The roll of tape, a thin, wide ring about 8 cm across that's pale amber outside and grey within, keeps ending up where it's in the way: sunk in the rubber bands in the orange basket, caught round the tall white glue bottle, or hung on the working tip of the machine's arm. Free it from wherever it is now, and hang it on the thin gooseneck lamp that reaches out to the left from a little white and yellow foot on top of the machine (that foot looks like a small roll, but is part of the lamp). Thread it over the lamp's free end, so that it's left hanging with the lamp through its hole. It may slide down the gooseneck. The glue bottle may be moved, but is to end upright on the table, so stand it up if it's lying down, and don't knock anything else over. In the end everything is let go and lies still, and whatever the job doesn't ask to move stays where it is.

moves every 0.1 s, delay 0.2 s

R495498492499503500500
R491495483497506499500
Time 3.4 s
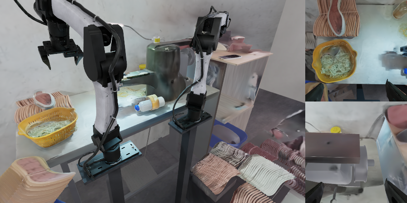C528 R566550528450554568581500559092 L410550417471587539580500560092

R482487465495513498500
R473476452495518496500
R467475442494517494500
R467481441492516494500
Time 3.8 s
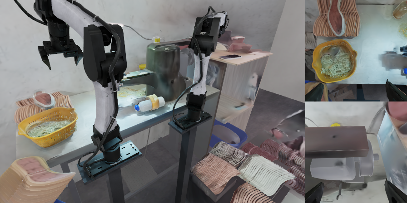C528 R563551521456558569585501553092 L410550417471587539580500560092

R468492445491509492500
R468498448491503490500
R467501451492495487500
R467500454494490485500
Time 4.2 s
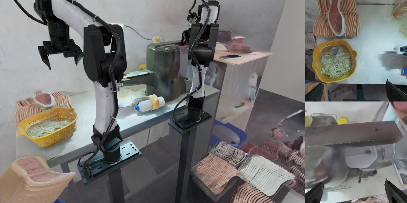C528 R548544501466566567588499547092 L410550417471587539580500560092

R470498459497487484500
R472495463499485485500
R474497465500486485500
R474500468501486484500
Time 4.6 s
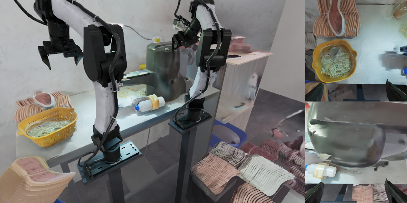C528 R534547484465578552578493563092 L410550417471587539580500560092

R475505471501488484500
R477507474502490483500
R480511478503492483500
R480516482503493482500
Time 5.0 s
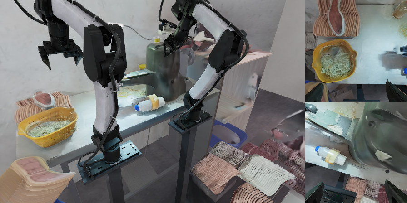C528 R522550472465585540558486580092 L410550417471587539580500560092

R480522486503494481500
R480527487503493480500
R480529489504493480500
R480530490504492481500
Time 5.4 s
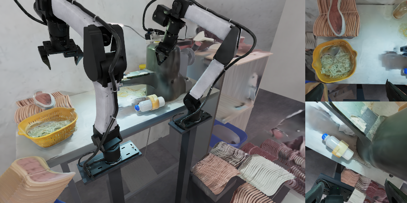C528 R511557462477592533535476591092 L410550417471587539580500560092

R480529489505491481500
R479529489505490481500
R477530489504489481500
R477531489504489481500
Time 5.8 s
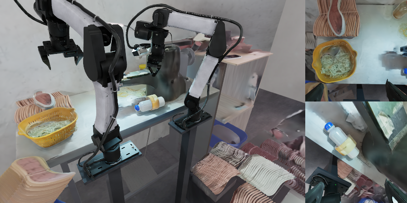C528 R502569456495595531515470594092 L410550417471587539580500560092

R476531489504487481500
R475532488504487482500
R475533490503486482500
R473533492503485483500
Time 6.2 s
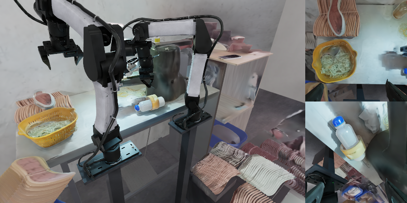C528 R495579451512594532496468595092 L410550417471587539580500560092

R473535498503484484500
R473535502502483485500
R478532506502484487494
R482528509502485489494
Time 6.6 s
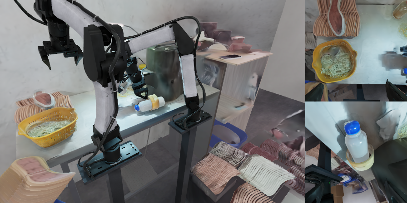C528 R488595447531588535473473592092 L410550417471587539580500560092

R485519509502487493495
R488513508502490495500
R491505506502493498500
R492500505502495500500
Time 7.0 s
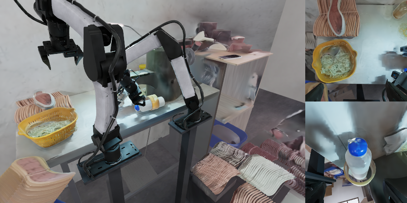C528 R484606449538584539460477589086 L410550417471587539580500560092

R493498504502496501500
R493497504502497502500
R493497504502498502500
R493497503502498502500
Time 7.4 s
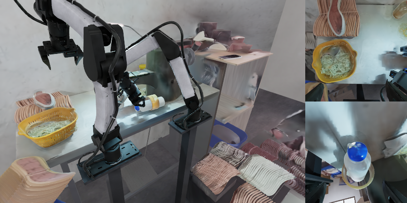C528 R484608449539583540456479587085 L410550417471587539580500560092

R494498503
R494498502
R496498501
R498499500
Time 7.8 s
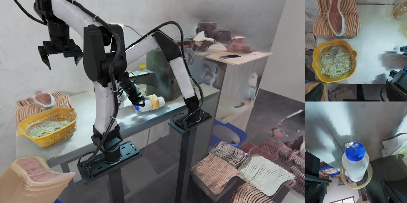C528 R483607450538583542455477586085 L410550417471587539580500560092

hold
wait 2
R504507501
R507514503
R515524508
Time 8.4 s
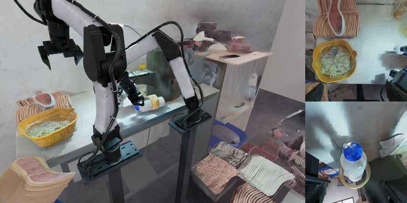C528 R482607450536583542455476586085 L410550417471587539580500560092

R523530512499501497500
R524528514499501497500
R523523515499501496500
R519515512500500497500
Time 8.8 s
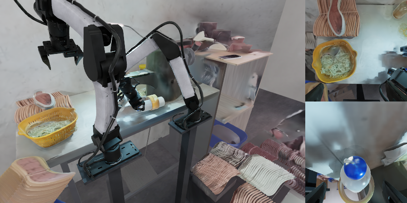C528 R483616452534584542455475586085 L410550417471587539580500560092

R516511510
R513505506
R511501504
R510500503
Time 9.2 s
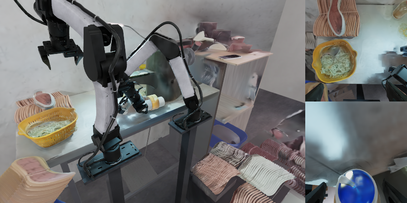C528 R487621455535584542454476586085 L410550417471587539580500560092

R510500503
R509500502
R506499502
R503498501500501500460
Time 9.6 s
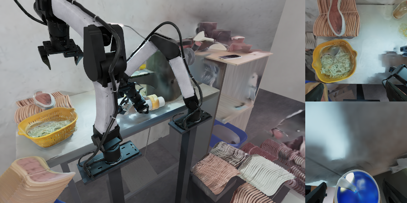C528 R488622455536583542454477586085 L410550417471587539580500560092

R502498501500500501460
R500498501500500501460
R500499500499500501460
R499499500499500500460
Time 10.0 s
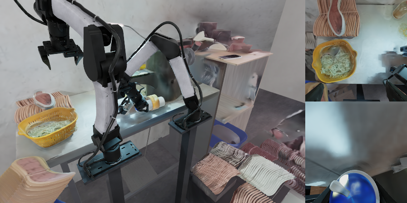C528 R489622456537583542454477586057 L410550417471587539580500560092

R499499499500500500460
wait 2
R499494498497502505490
R498488498495504510490
R498482497492506515490
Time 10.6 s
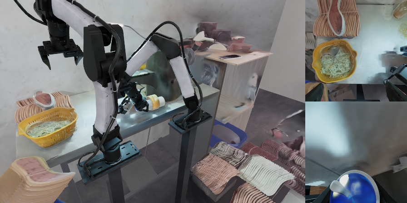C528 R489622456536583542454477586057 L410550417471587539580500560092

R499482497491506517490
R500484495490506517490
R500486494490506516490
R500487493490506516490
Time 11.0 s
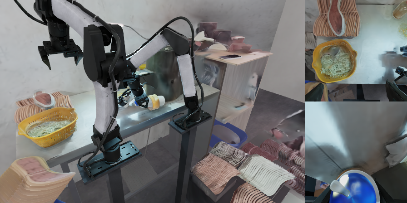C528 R488615456523591535464475590057 L410550417471587539580500560092

R499488493490506517490
R499489493491506517490
R499489493491506517490
R498490493491506517490
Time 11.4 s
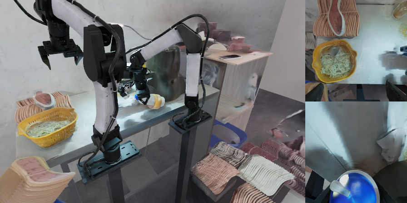C528 R488610456506596526476476594057 L410550417471587539580500560092

R498491493491506518490
R498492492491507518490
R498493491491507518490
R497494491491507518490
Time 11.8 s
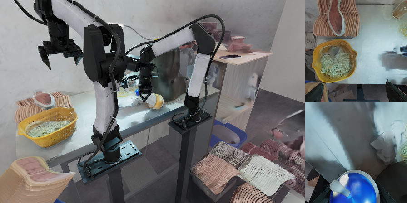C528 R487605456487597521486477596057 L410550417471587539580500560092

R497494492491507519490
R497495492491507519490
R496496491490507519490
R495498490490506518490
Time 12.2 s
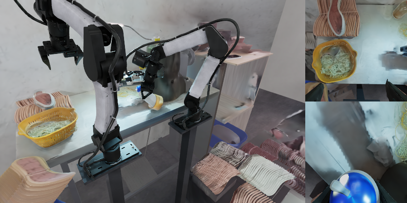C528 R487601455467592520498479598057 L410550417471587539580500560092

R495500489490506518490
R496502488490506519490
R497503488489506519490
R497503489490506518490
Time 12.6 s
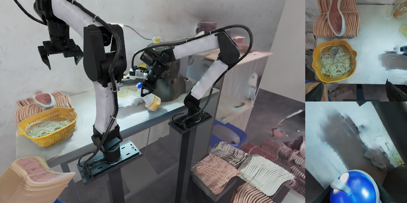C528 R486598455448583521510481598057 L410550417471587539580500560092

R496501491491506519490
R496502492492506519490
R497503493493506519490
R497505493493506518490
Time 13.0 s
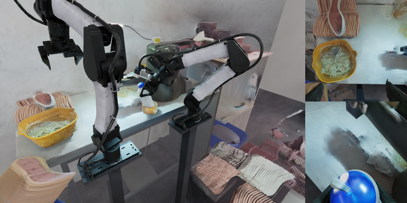C528 R485598454431569522519488597057 L410550417471587539580500560092

R497507493494506518490
R498507494494504511490
R500508494494502504490
R499506496495501500490
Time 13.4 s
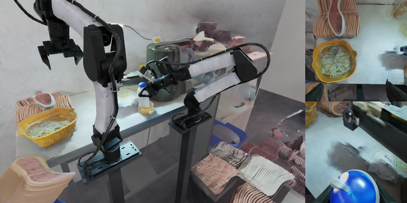C528 R484597453419552526528495596057 L410550417471587539580500560092

R498505496496500500490
R498505496497499500490
R498505496497499499490
R499505496497499499490
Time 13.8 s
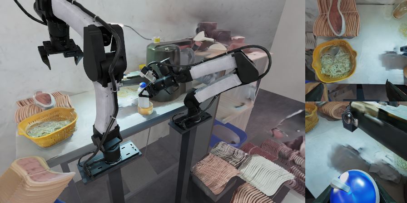C528 R484597453418550526529498596057 L410550417471587539580500560092

R499505497
R500505497
R500504497
R501504497
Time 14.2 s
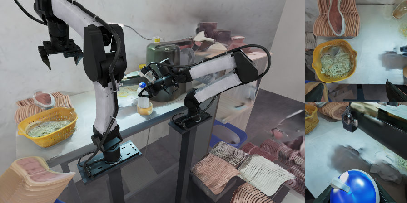C528 R484597453417550526530499595057 L410550417471587539580500560092

R501504498
R501504498
R501504498
R501504498
R501504498
R501503498
R500503498
R500503498
R500503498
R500503499
R500503499
R500503498
R500503498
R500503499
R501503499
R500497499 L507506503500499500500
R500491500 L515511505500498500500
R499479503 L529521509500495499492
R499469506 L538526511500492500492
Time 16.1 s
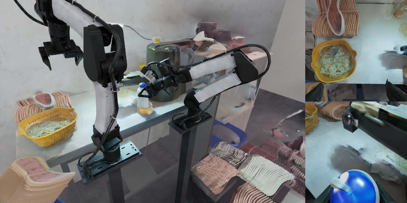C528 R484597453417550526530500596057 L411552417472588539580499559092

R497456508503500503490 L544531512500489500490
R495445511505501505490 L543534512500485500493
R502437517507502509490 L541535511500483500491
R509432523508503512490 L539535511500481500493
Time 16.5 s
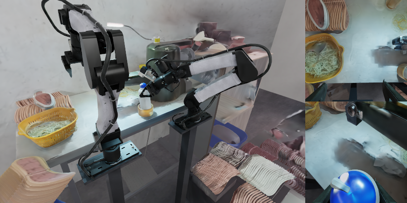C528 R486597451422560519527504596057 L427562423474589538582500558080

R522446527509502511490 L538534512501480500491
R529455528510500511490 L538534513502480501493
R533463526512497511490 L538536515501480501491
R533465523513494510490 L538538515501481501493
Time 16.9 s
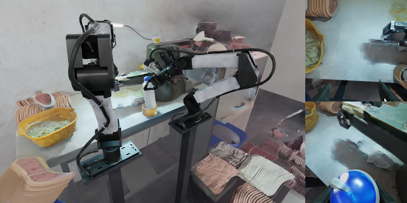C528 R493590456424561521533508594057 L444575428472590533577501563068

R530468520515491510490 L539537516502481501491
R528471520518489510490 L540536516502482501494
R518482516520488508490 L541536517503482501491
R510491514522488507490 L541537517503483500493
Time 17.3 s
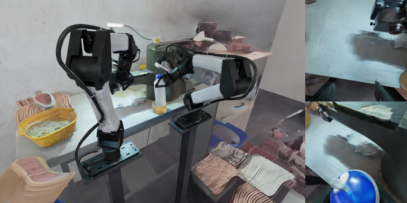C528 R508591463424561522539516591057 L460588433469591527570503571057

R503500509521490505490 L538534516503484500492
R502513506516493503490 L536530516503486500495
R501515507514496501490 L531522517504488500494
R501513508512498500490 L528514519506490500500
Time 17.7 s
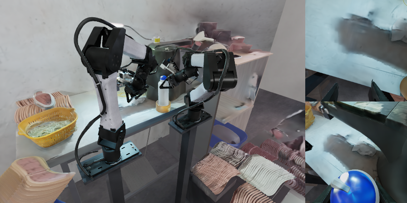C528 R512594465418554520531512594057 L475602437466592520562506578046

R502508509511500500490 L521508516506491500500
R504512508508501498490 L516505514506493500500
R506511507506502496490 L509500512505495500500
R508511507505504494490 L505497511505497500500
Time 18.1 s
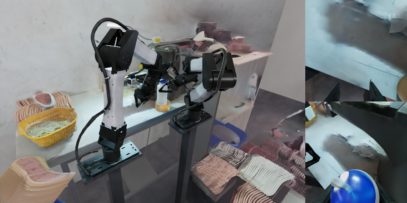C528 R510598466415548519526507596057 L483609440464592518556506583042

R508511507504504493490 L504495510505498500500
R508511508504505493490 L503496509504498501500
R509511508504505493490 L503496508504499501500
R509511508504505493490 L503496508504499501500
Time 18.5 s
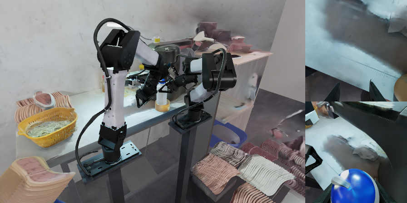C528 R510598466414546519524505597057 L484609441465592518554504584042

R509511508504505493490 L502497506503499501500
R509511508504505493490 L501498505
R509511508504505493490 L500499503
R509511507504505493490
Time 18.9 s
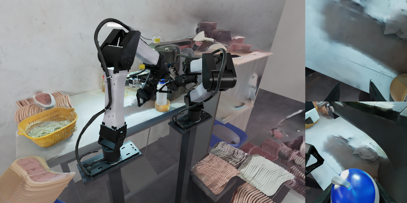C528 R509598466413546519524505597057 L485609443464591520553502585042

R509511508504505493490
R509511508504505493490
R509511508503505493490
R507506507504504494490 L500500499500504500500
R506500506504504495490 L500500499500508500500
R505492506504504496490 L498500497499512500500
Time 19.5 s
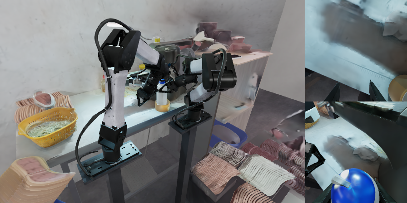C528 R509598465413546519524505597057 L485608443464591521552502585042

R504483507505505496490 L495500493497514501500
R503475509506505496490 L494498490497515501500
R502466512508504497490 L494497491498515501500
R502459516510504498490 L494498491497515501500
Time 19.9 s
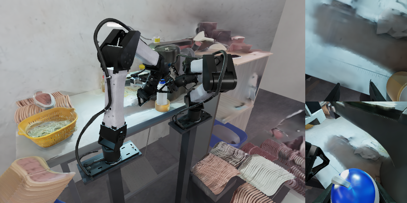C528 R510597464414547518525508597057 L486609445466591525560500580042

R501454516512503499490 L494499491497515501500
R501452515511502499490 L495500491497512500500
R501450514511502499490 L496500491497508500500
R502449514511502499490 L496501491497505500500
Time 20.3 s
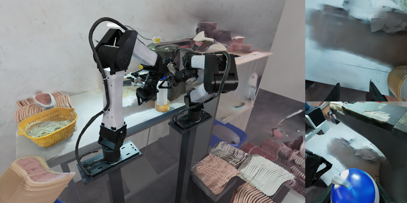C528 R510590464415549518527510596057 L486608445469590530570500572042

R503448513512502499490 L496501492497503499500
R504455512512502499490 L496501491497502499500
R504461512513501499490 L496501492498502499500
R504471510512501499490 L497501493
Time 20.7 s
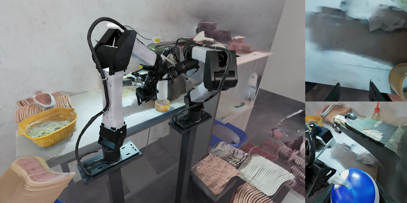C528 R509580465415549518527512596057 L486608444469590530572501569042

R504476511513501499490 L497501496
R503479510513501499490 L498500499
R503479509513501499490
R503479509512502499490
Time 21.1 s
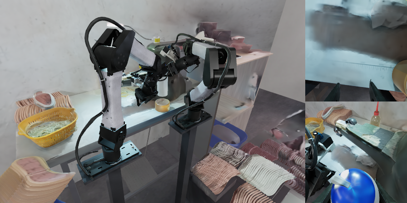C528 R510576466415550518527512596057 L485608442471591530574502567042

R503480509512502499490
R503484507510502499490
R503491505507501499490
R502495504505501499490
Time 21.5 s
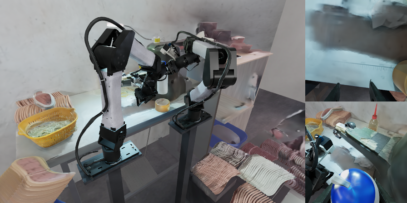C528 R510573466415549520527508596057 L485608442471591529574502567042

R501498503503500499490
hold
hold
hold
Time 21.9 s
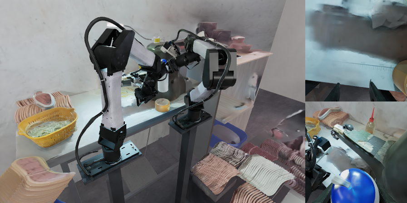C528 R510571468416548524528501596057 L485608442471591529574502567042

hold
R508500503500504501490
R515499506500508501490
R524498507499512501490
R528496507500514501490
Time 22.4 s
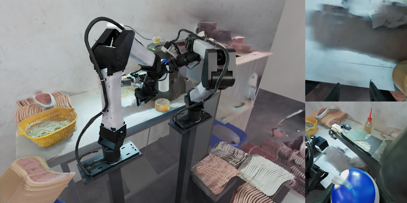C528 R511571469416549526529500596057 L485608442471591529574502567042

R529494509502514502490
R528494510504513502490
R527495511503513502490
R526495512503513502490
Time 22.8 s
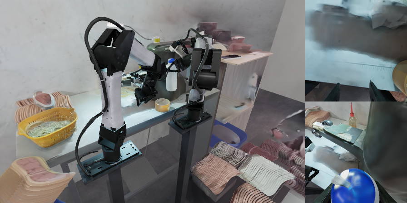C528 R523571473425551543551502586057 L485608442471591529574502567042

R524495514502514503490 L507500503
R522496514501514503490 L514499506
R521496516500515504490 L530498512
R521498517499517505490 L544498519
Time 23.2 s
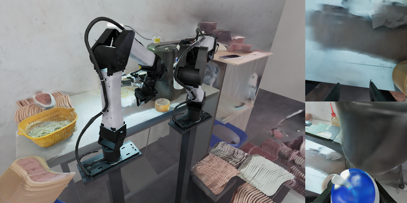C528 R534570478436550558566498575057 L485608442471591529574502568042

R520500516497518506490 L549500520
R519505514494519507490 L546500519
R515510510492517508490 L538499517501497500500
R513514506491514508490 L533500515501497500500
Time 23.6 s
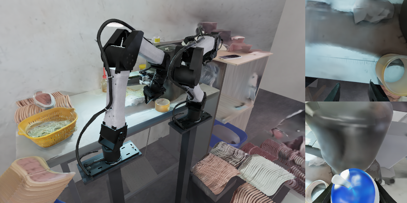C528 R542566485447546571577491563057 L497607448472591529575502566042

R507515502492510507490 L525501511
R503515500493506506490 L520502508
R501514498494504505490 L514503505
R499513497495502504490 L510503503
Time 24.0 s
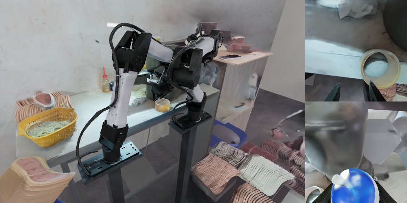C528 R546566488455546576585495553057 L506606452472591529574501568042

R499513497495501503490 L507504502
R499512498496501503490 L506503501
R499510498496501503490 L506503501
R499507498497501502490 L506504501
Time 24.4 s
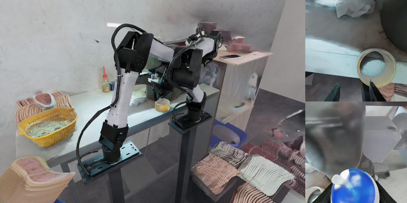C528 R546567488455547576585497552057 L507606452472591529573500568042

R499503499 L505504501
L503502501
hold
hold
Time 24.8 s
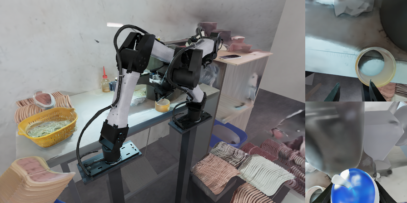C528 R546569487455548575586500551057 L508607453471591529573501568042

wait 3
L498507501
L496513503
L492523505
L487533504
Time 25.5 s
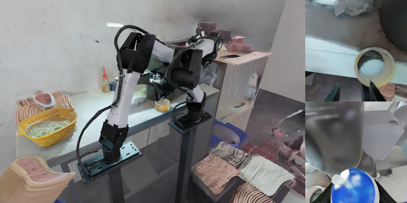C528 R546569487455548575586501551057 L509607453471591530573501568042

L485536502497501503495
L482533501496501503495
L485525501497501503500
L486519500497501502500
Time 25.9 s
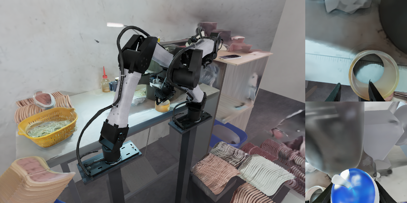C528 R546569487455548575586501551057 L509615456472591531573499569039

L489514498497501502500
L490510497497501502500
L491509497497501502500
L491508497497501502500
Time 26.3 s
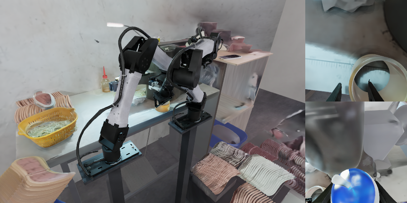C528 R546569487455548575586501551057 L507619456472591531573499568038

L491508497498501502500
L491507497
L493506498
L496502499
L498501500500500500463
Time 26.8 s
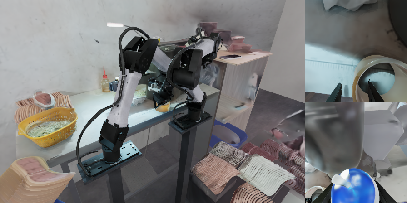C528 R546569487455548575586501551057 L506620456471591530573502568038

L499501500500500500463
L499501499499500500487
L499501499499499500491
L499501499499499500491
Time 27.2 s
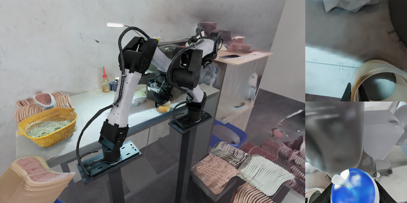C528 R546569487455548575586501551057 L505620456470591530574502567010

L499501499499499499491
hold
hold
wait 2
L497492497
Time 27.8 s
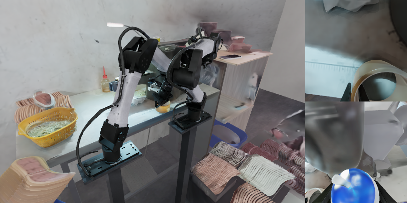C528 R546569487455548575586501551057 L505621456471591530574502568010

L494484495
L487465491501500498491
L483447489503500496491
L478432491509501489491
L474428493514501484491
L468434490514502481491
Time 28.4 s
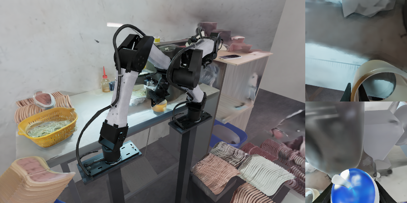C528 R546569487455548575586501551057 L500616452468591525572507569010

L468440491515503479491
R494501495500495500490 L469445490515504478491
R487502489501490500490 L470447489514505478491
R480501485502484500490 L472447490515507477491
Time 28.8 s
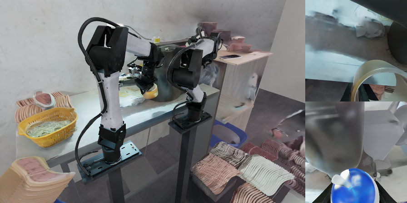C528 R546569487455549575586501551057 L485594449485591539568481571010

R475498484505479499490 L474446491515508477491
R472496484507477499490 L477445493516509477491
R471494485508476499490 L479445495517510477491
R469495485509476500490 L480441499518511476491
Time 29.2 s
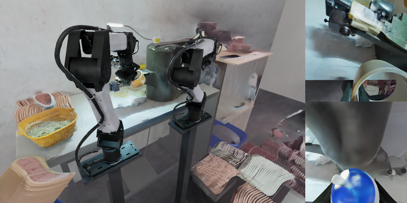C528 R539573481445552565578506562057 L469579446502585552558457569010

R468497487508476500490 L481433504520511476491
R466501487506477501490 L482426510523512476491
R464506486504478503490 L483426514524513477491
R463509488503479503490 L482430519524513477491
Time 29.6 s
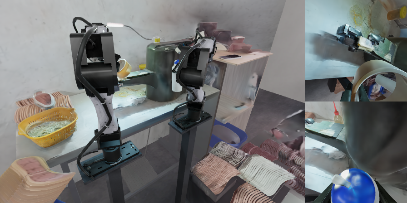C528 R529574475430551551560502580057 L454567445518577562544438565010

R463510488500481503490 L482429521524512477491
R468516489497485503490 L482427523525511478491
R474523491495489502490 L481426523525510478491
R485529495495495502490 L483429521523509479491
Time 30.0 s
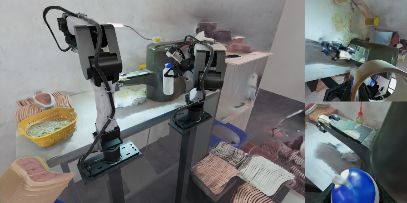C528 R517578471419548533536496593057 L440552452534559573527420553010

R493530498496499501490 L486434518521508480491
R498529500497501501490 L491441513518508482491
R499527500 L494445510516507484491
R500524500 L499453506513507487491
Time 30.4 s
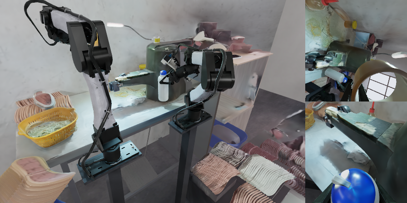C528 R511587469416548525528499596057 L428537460544539581512408537010

R500521500 L503460503511506489491
R500515501 L508468499508506493491
R500513501 L511474496506505495491
R500507501 L511478496506505497491
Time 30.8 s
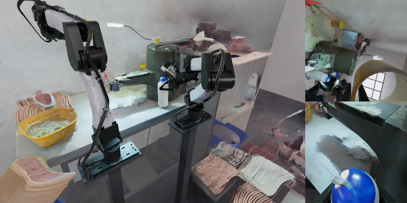C528 R511596469416548525528500596057 L424529464548526584502404529010

R500504501 L511479496506505498491
R500504501 L511480496505505499491
R500504501 L511481495505505499491
R500504500 L509483496505504500491
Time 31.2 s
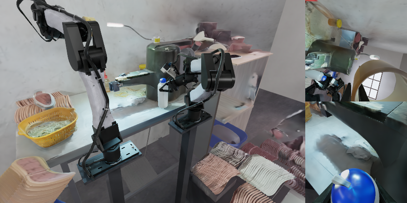C528 R511597469415547525528499596057 L424528464549524584499404528010

R500504500 L507489498504503500491
R500504500 L504492498502502501491
R501504500 L504494498
R501504499 L502496499
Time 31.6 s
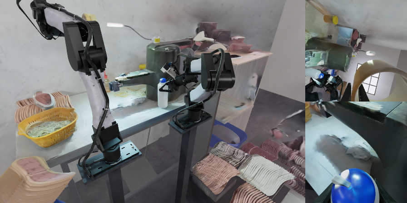C528 R511597469415547525528499596057 L425525463552520583499403525010

R501504499
R501504499 L500502501
R501504499 L500502501
R501504499 L499502501
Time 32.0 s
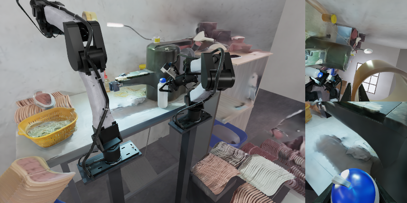C528 R511597469415547525528500596057 L426523463553520583499403524010

R501503499 L499502501
R501503499 L499502501
R501503499 L499502501
R501503499 L498502501
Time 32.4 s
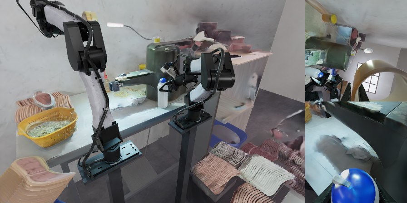C528 R511597469415546525528500596057 L426523463553520583500403523010

R501503500 L498502501
R501503500 L499502501
R501503499
R501503499
R501503500
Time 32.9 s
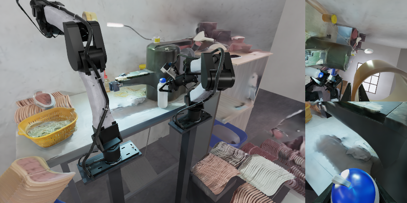C528 R511597469415546525528500596057 L426523463553520583500403524010

R501503500499501499523 L500503509
R501503500498501499523 L501504518
R501503500498501499519 L502510533499500497491
R500493503 L505516545497500494491
R499490503503499501500 L512522547494499492491
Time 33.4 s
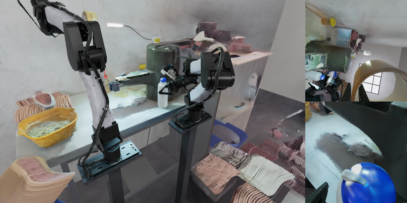C528 R511600468416549524529503596079 L426522466552519584505402519010

R499490503503499501500 L518526545492498491491
R500485503504499501500 L527524537492497492491
R501480504504499501500 L532520530492497493491
R502473503504499501500 L534519526493496493491
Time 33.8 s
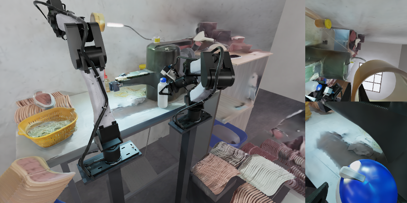C528 R511601468416549523529504596079 L431525481554517582505402517010

R503468503504500502500 L534515525495496495491
R505462502505499502500 L529517520494495496491
R506458501506499502500 L524515515496495497491
R508454502507498502500 L515515510497495498491
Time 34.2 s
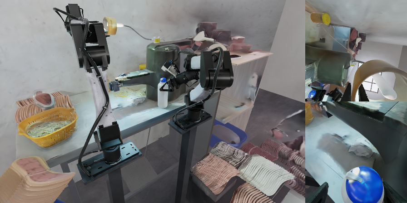C528 R513594468417551523530506595079 L443530491555518581502402520010

R510452502507497502500 L509514506497496498491
R510456503508497503500 L505507501498497498491
R508460503510496502500 L502502499499497498491
R505469503511496502500 L502502498498498498491
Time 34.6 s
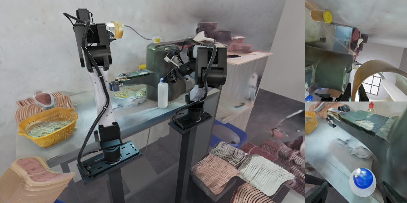C528 R516581466417551523531508595079 L449535495554519582501402522010

R503475504510496502500 L502502498498498499491
R501484504507497502500 L502502497
R500489504506498502500 L502502497
R500492503504499502500 L502502497
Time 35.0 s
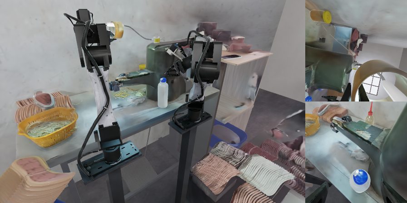C528 R519573466417550523529504596079 L449535495554519582500402522010

R499493502503500503500 L501502498
R499493502503500503500 L501502499
R499493502502500503500
R499494502
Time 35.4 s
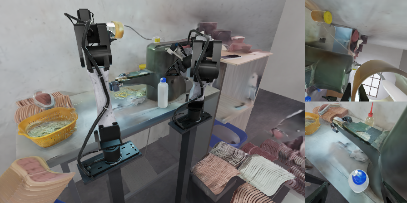C528 R519573467417550523528501596079 L449535495553519583500403523010

R499496501
hold
hold
hold
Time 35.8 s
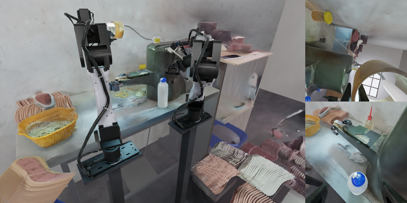C528 R518571467416548524528500596079 L449535494552519583499403523010

hold
L500501500500500500525
L500501500500500500525
L500500500500500500518
L500496500
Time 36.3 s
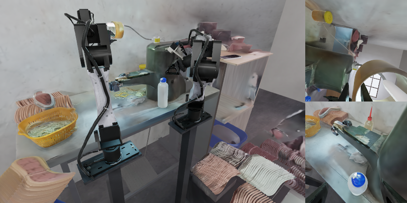C528 R518571467415547524528500596079 L449536494553520583499403524024

L500496501
L500496501
L500496500
L500496500
L500496500
L499496500
L492495496
L484495491
L474493483
L465490475
L465490465503501501500
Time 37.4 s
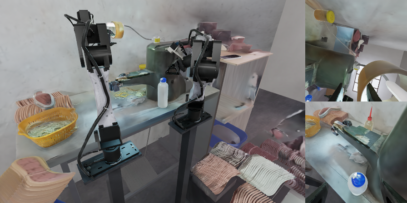C528 R518571467415547524528500596079 L448537493553521582498403526033

L469493458504502501500
L479496457503503501500
L487501460502504501500
L493503470502504501500
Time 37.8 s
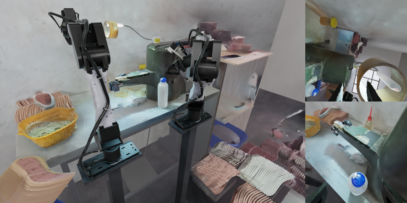C528 R518571467415547524528500596079 L436535484550520584498403525034

L495504477502504501500
L498504485502504500500
L499504491501503499500
L500503493
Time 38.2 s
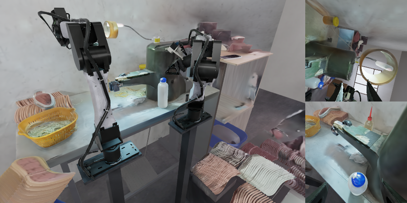C528 R518571467415547524528500596079 L432534475551520584499403524034

L500503494
L499503494
L499503494
L499502496
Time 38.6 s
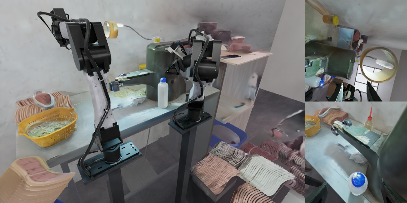C528 R518571467415547524528500596079 L433534475552520583499403523034

L500501497
hold
hold
hold
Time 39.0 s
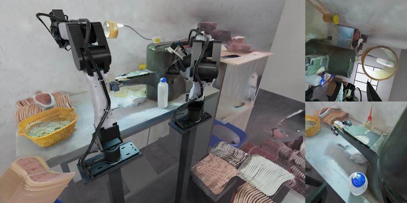C528 R518571467415547524528500596079 L432535473553519583499403523034

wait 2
L501498508
L502497515500498501500
L504493527500497501500
L505491537499496501500
L510495540498496500500
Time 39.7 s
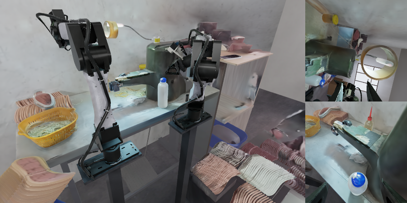C528 R518571467415547524528500596079 L433534474553519583500402522034

L512502537497496499500
L514505532497496499500
L514504529498496499500
L511503524498496499500
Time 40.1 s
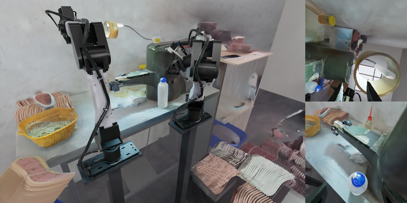C528 R518571467415547524528500596079 L438533483553519583501402522034

L508503521498496499500
L502504517498496499500
L499504515498497499500
L497504513498497499500
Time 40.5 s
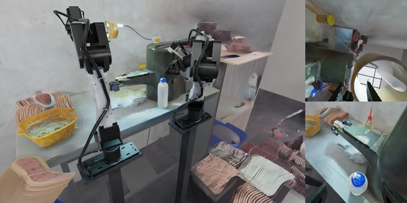C528 R518571467415547524528500596079 L442533487552520583501403522034

L498504512
L498502512
L499502511
L500502510499499499466
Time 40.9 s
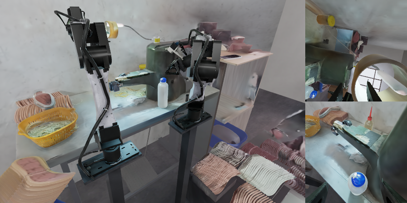C528 R518571467415547524528500596079 L442533488551520584501403523034

L500500506500499499466
L500499503501499500489
L499505502499499499492
L500503500499500500492
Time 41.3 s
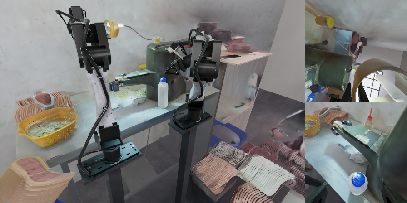C528 R518571467415547524528500596079 L442533490550520584500403523009

L501503499500501500492
L501502499
L501502499
L501502499
L501502499
L501502499
L501502499
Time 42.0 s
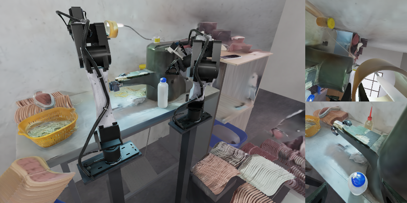C528 R518571467415547524528500596079 L442533491549520585500403523009

L501501499
hold
hold
hold
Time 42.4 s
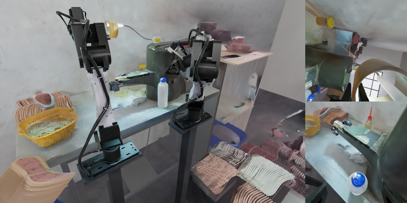C528 R518571467415547524528500596079 L442534490550520584500403523009

L506500503
L513499507
L520501511
L522501513
L515502512
L509503510499497499492
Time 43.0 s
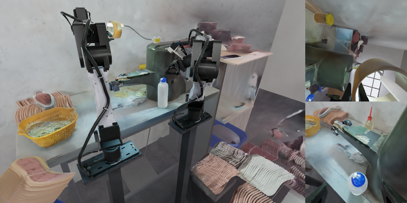C528 R518571467415547524528500596079 L448534492552520583501403523009

L502503507499496499492
L499502505499496499492
L497502504499497499492
L497501503499497499492
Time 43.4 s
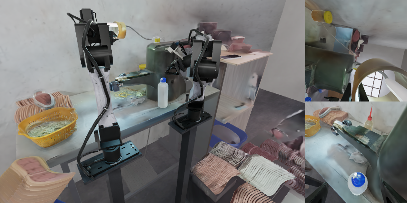C528 R518571467415547524528500596079 L452535494552520583502403523009

L497501503499497499532
L497501503499497499532
L498501502499498499520
hold
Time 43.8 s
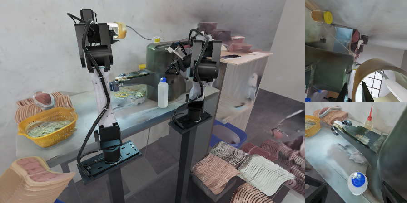C528 R518571467415547524528500596079 L452535495551520584501403523029

hold
hold
hold
hold
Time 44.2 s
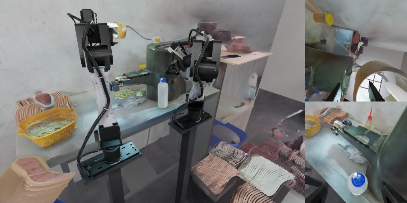C528 R518571467415547524528500596079 L451536495549521584500403524039

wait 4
L496499497
L491498494
L485498489
L482497484
L475496479
L474495475
L470493469502502502500
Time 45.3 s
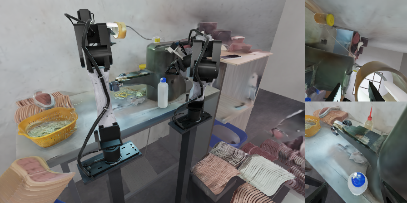C528 R518571467415547524528500596079 L448536494549521584499403524039

L467491464503503502500
L470488464504503503500
L476485466506504504500
L487482473507504504500
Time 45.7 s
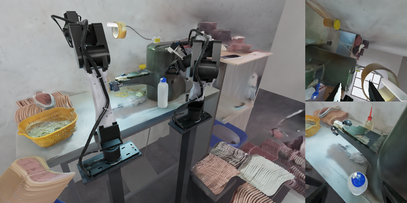C528 R518571467415547524528500596079 L435539487548523585496404529039

L493480477507504504500
L499481482506504504500
L502481486506503504500
L503480489506502504500
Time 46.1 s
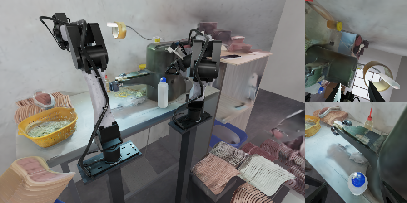C528 R518571467415547524528500596079 L428540481549523584496404528039

L503480489505502504500
L502480490505502504500
L502480490505501504500
L501479492506501504500
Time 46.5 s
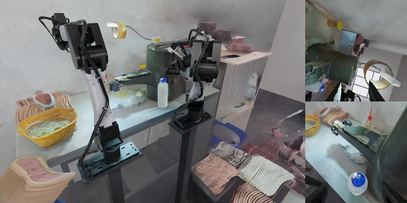C528 R518571467415547524528500596079 L428540481550523584496404528039

L502484494504501503500
L501492497
hold
L498504501
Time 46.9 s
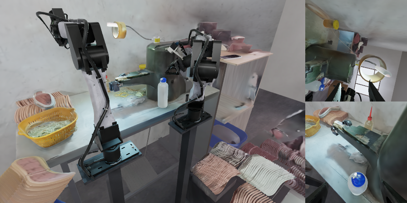C528 R518571467415547524528500596079 L429534478550520584500403523039

L498504501
L498503501
L499503501
L499502502
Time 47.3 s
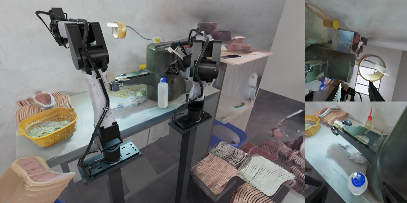C528 R518571467415547524528500596079 L429534478551520584500403523039

L499502502
L499502502
L499503502
L499503502
L499503501
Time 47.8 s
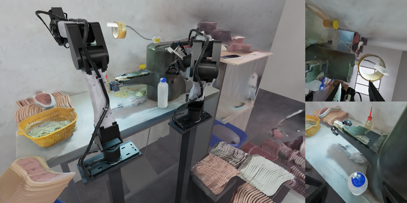C528 R518571467415547524528500596079 L429534478550520584501403523039

L499503501
L499503501
L499503501
L499502501
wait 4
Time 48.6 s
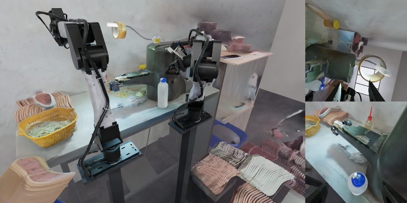C528 R518571467415547524528500596079 L429535478551520584500403524039

hold
hold
hold
hold
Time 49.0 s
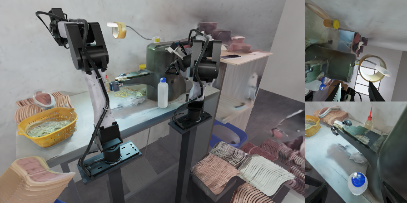C528 R518571467415547524528500596079 L429535478551520584500403524039

done
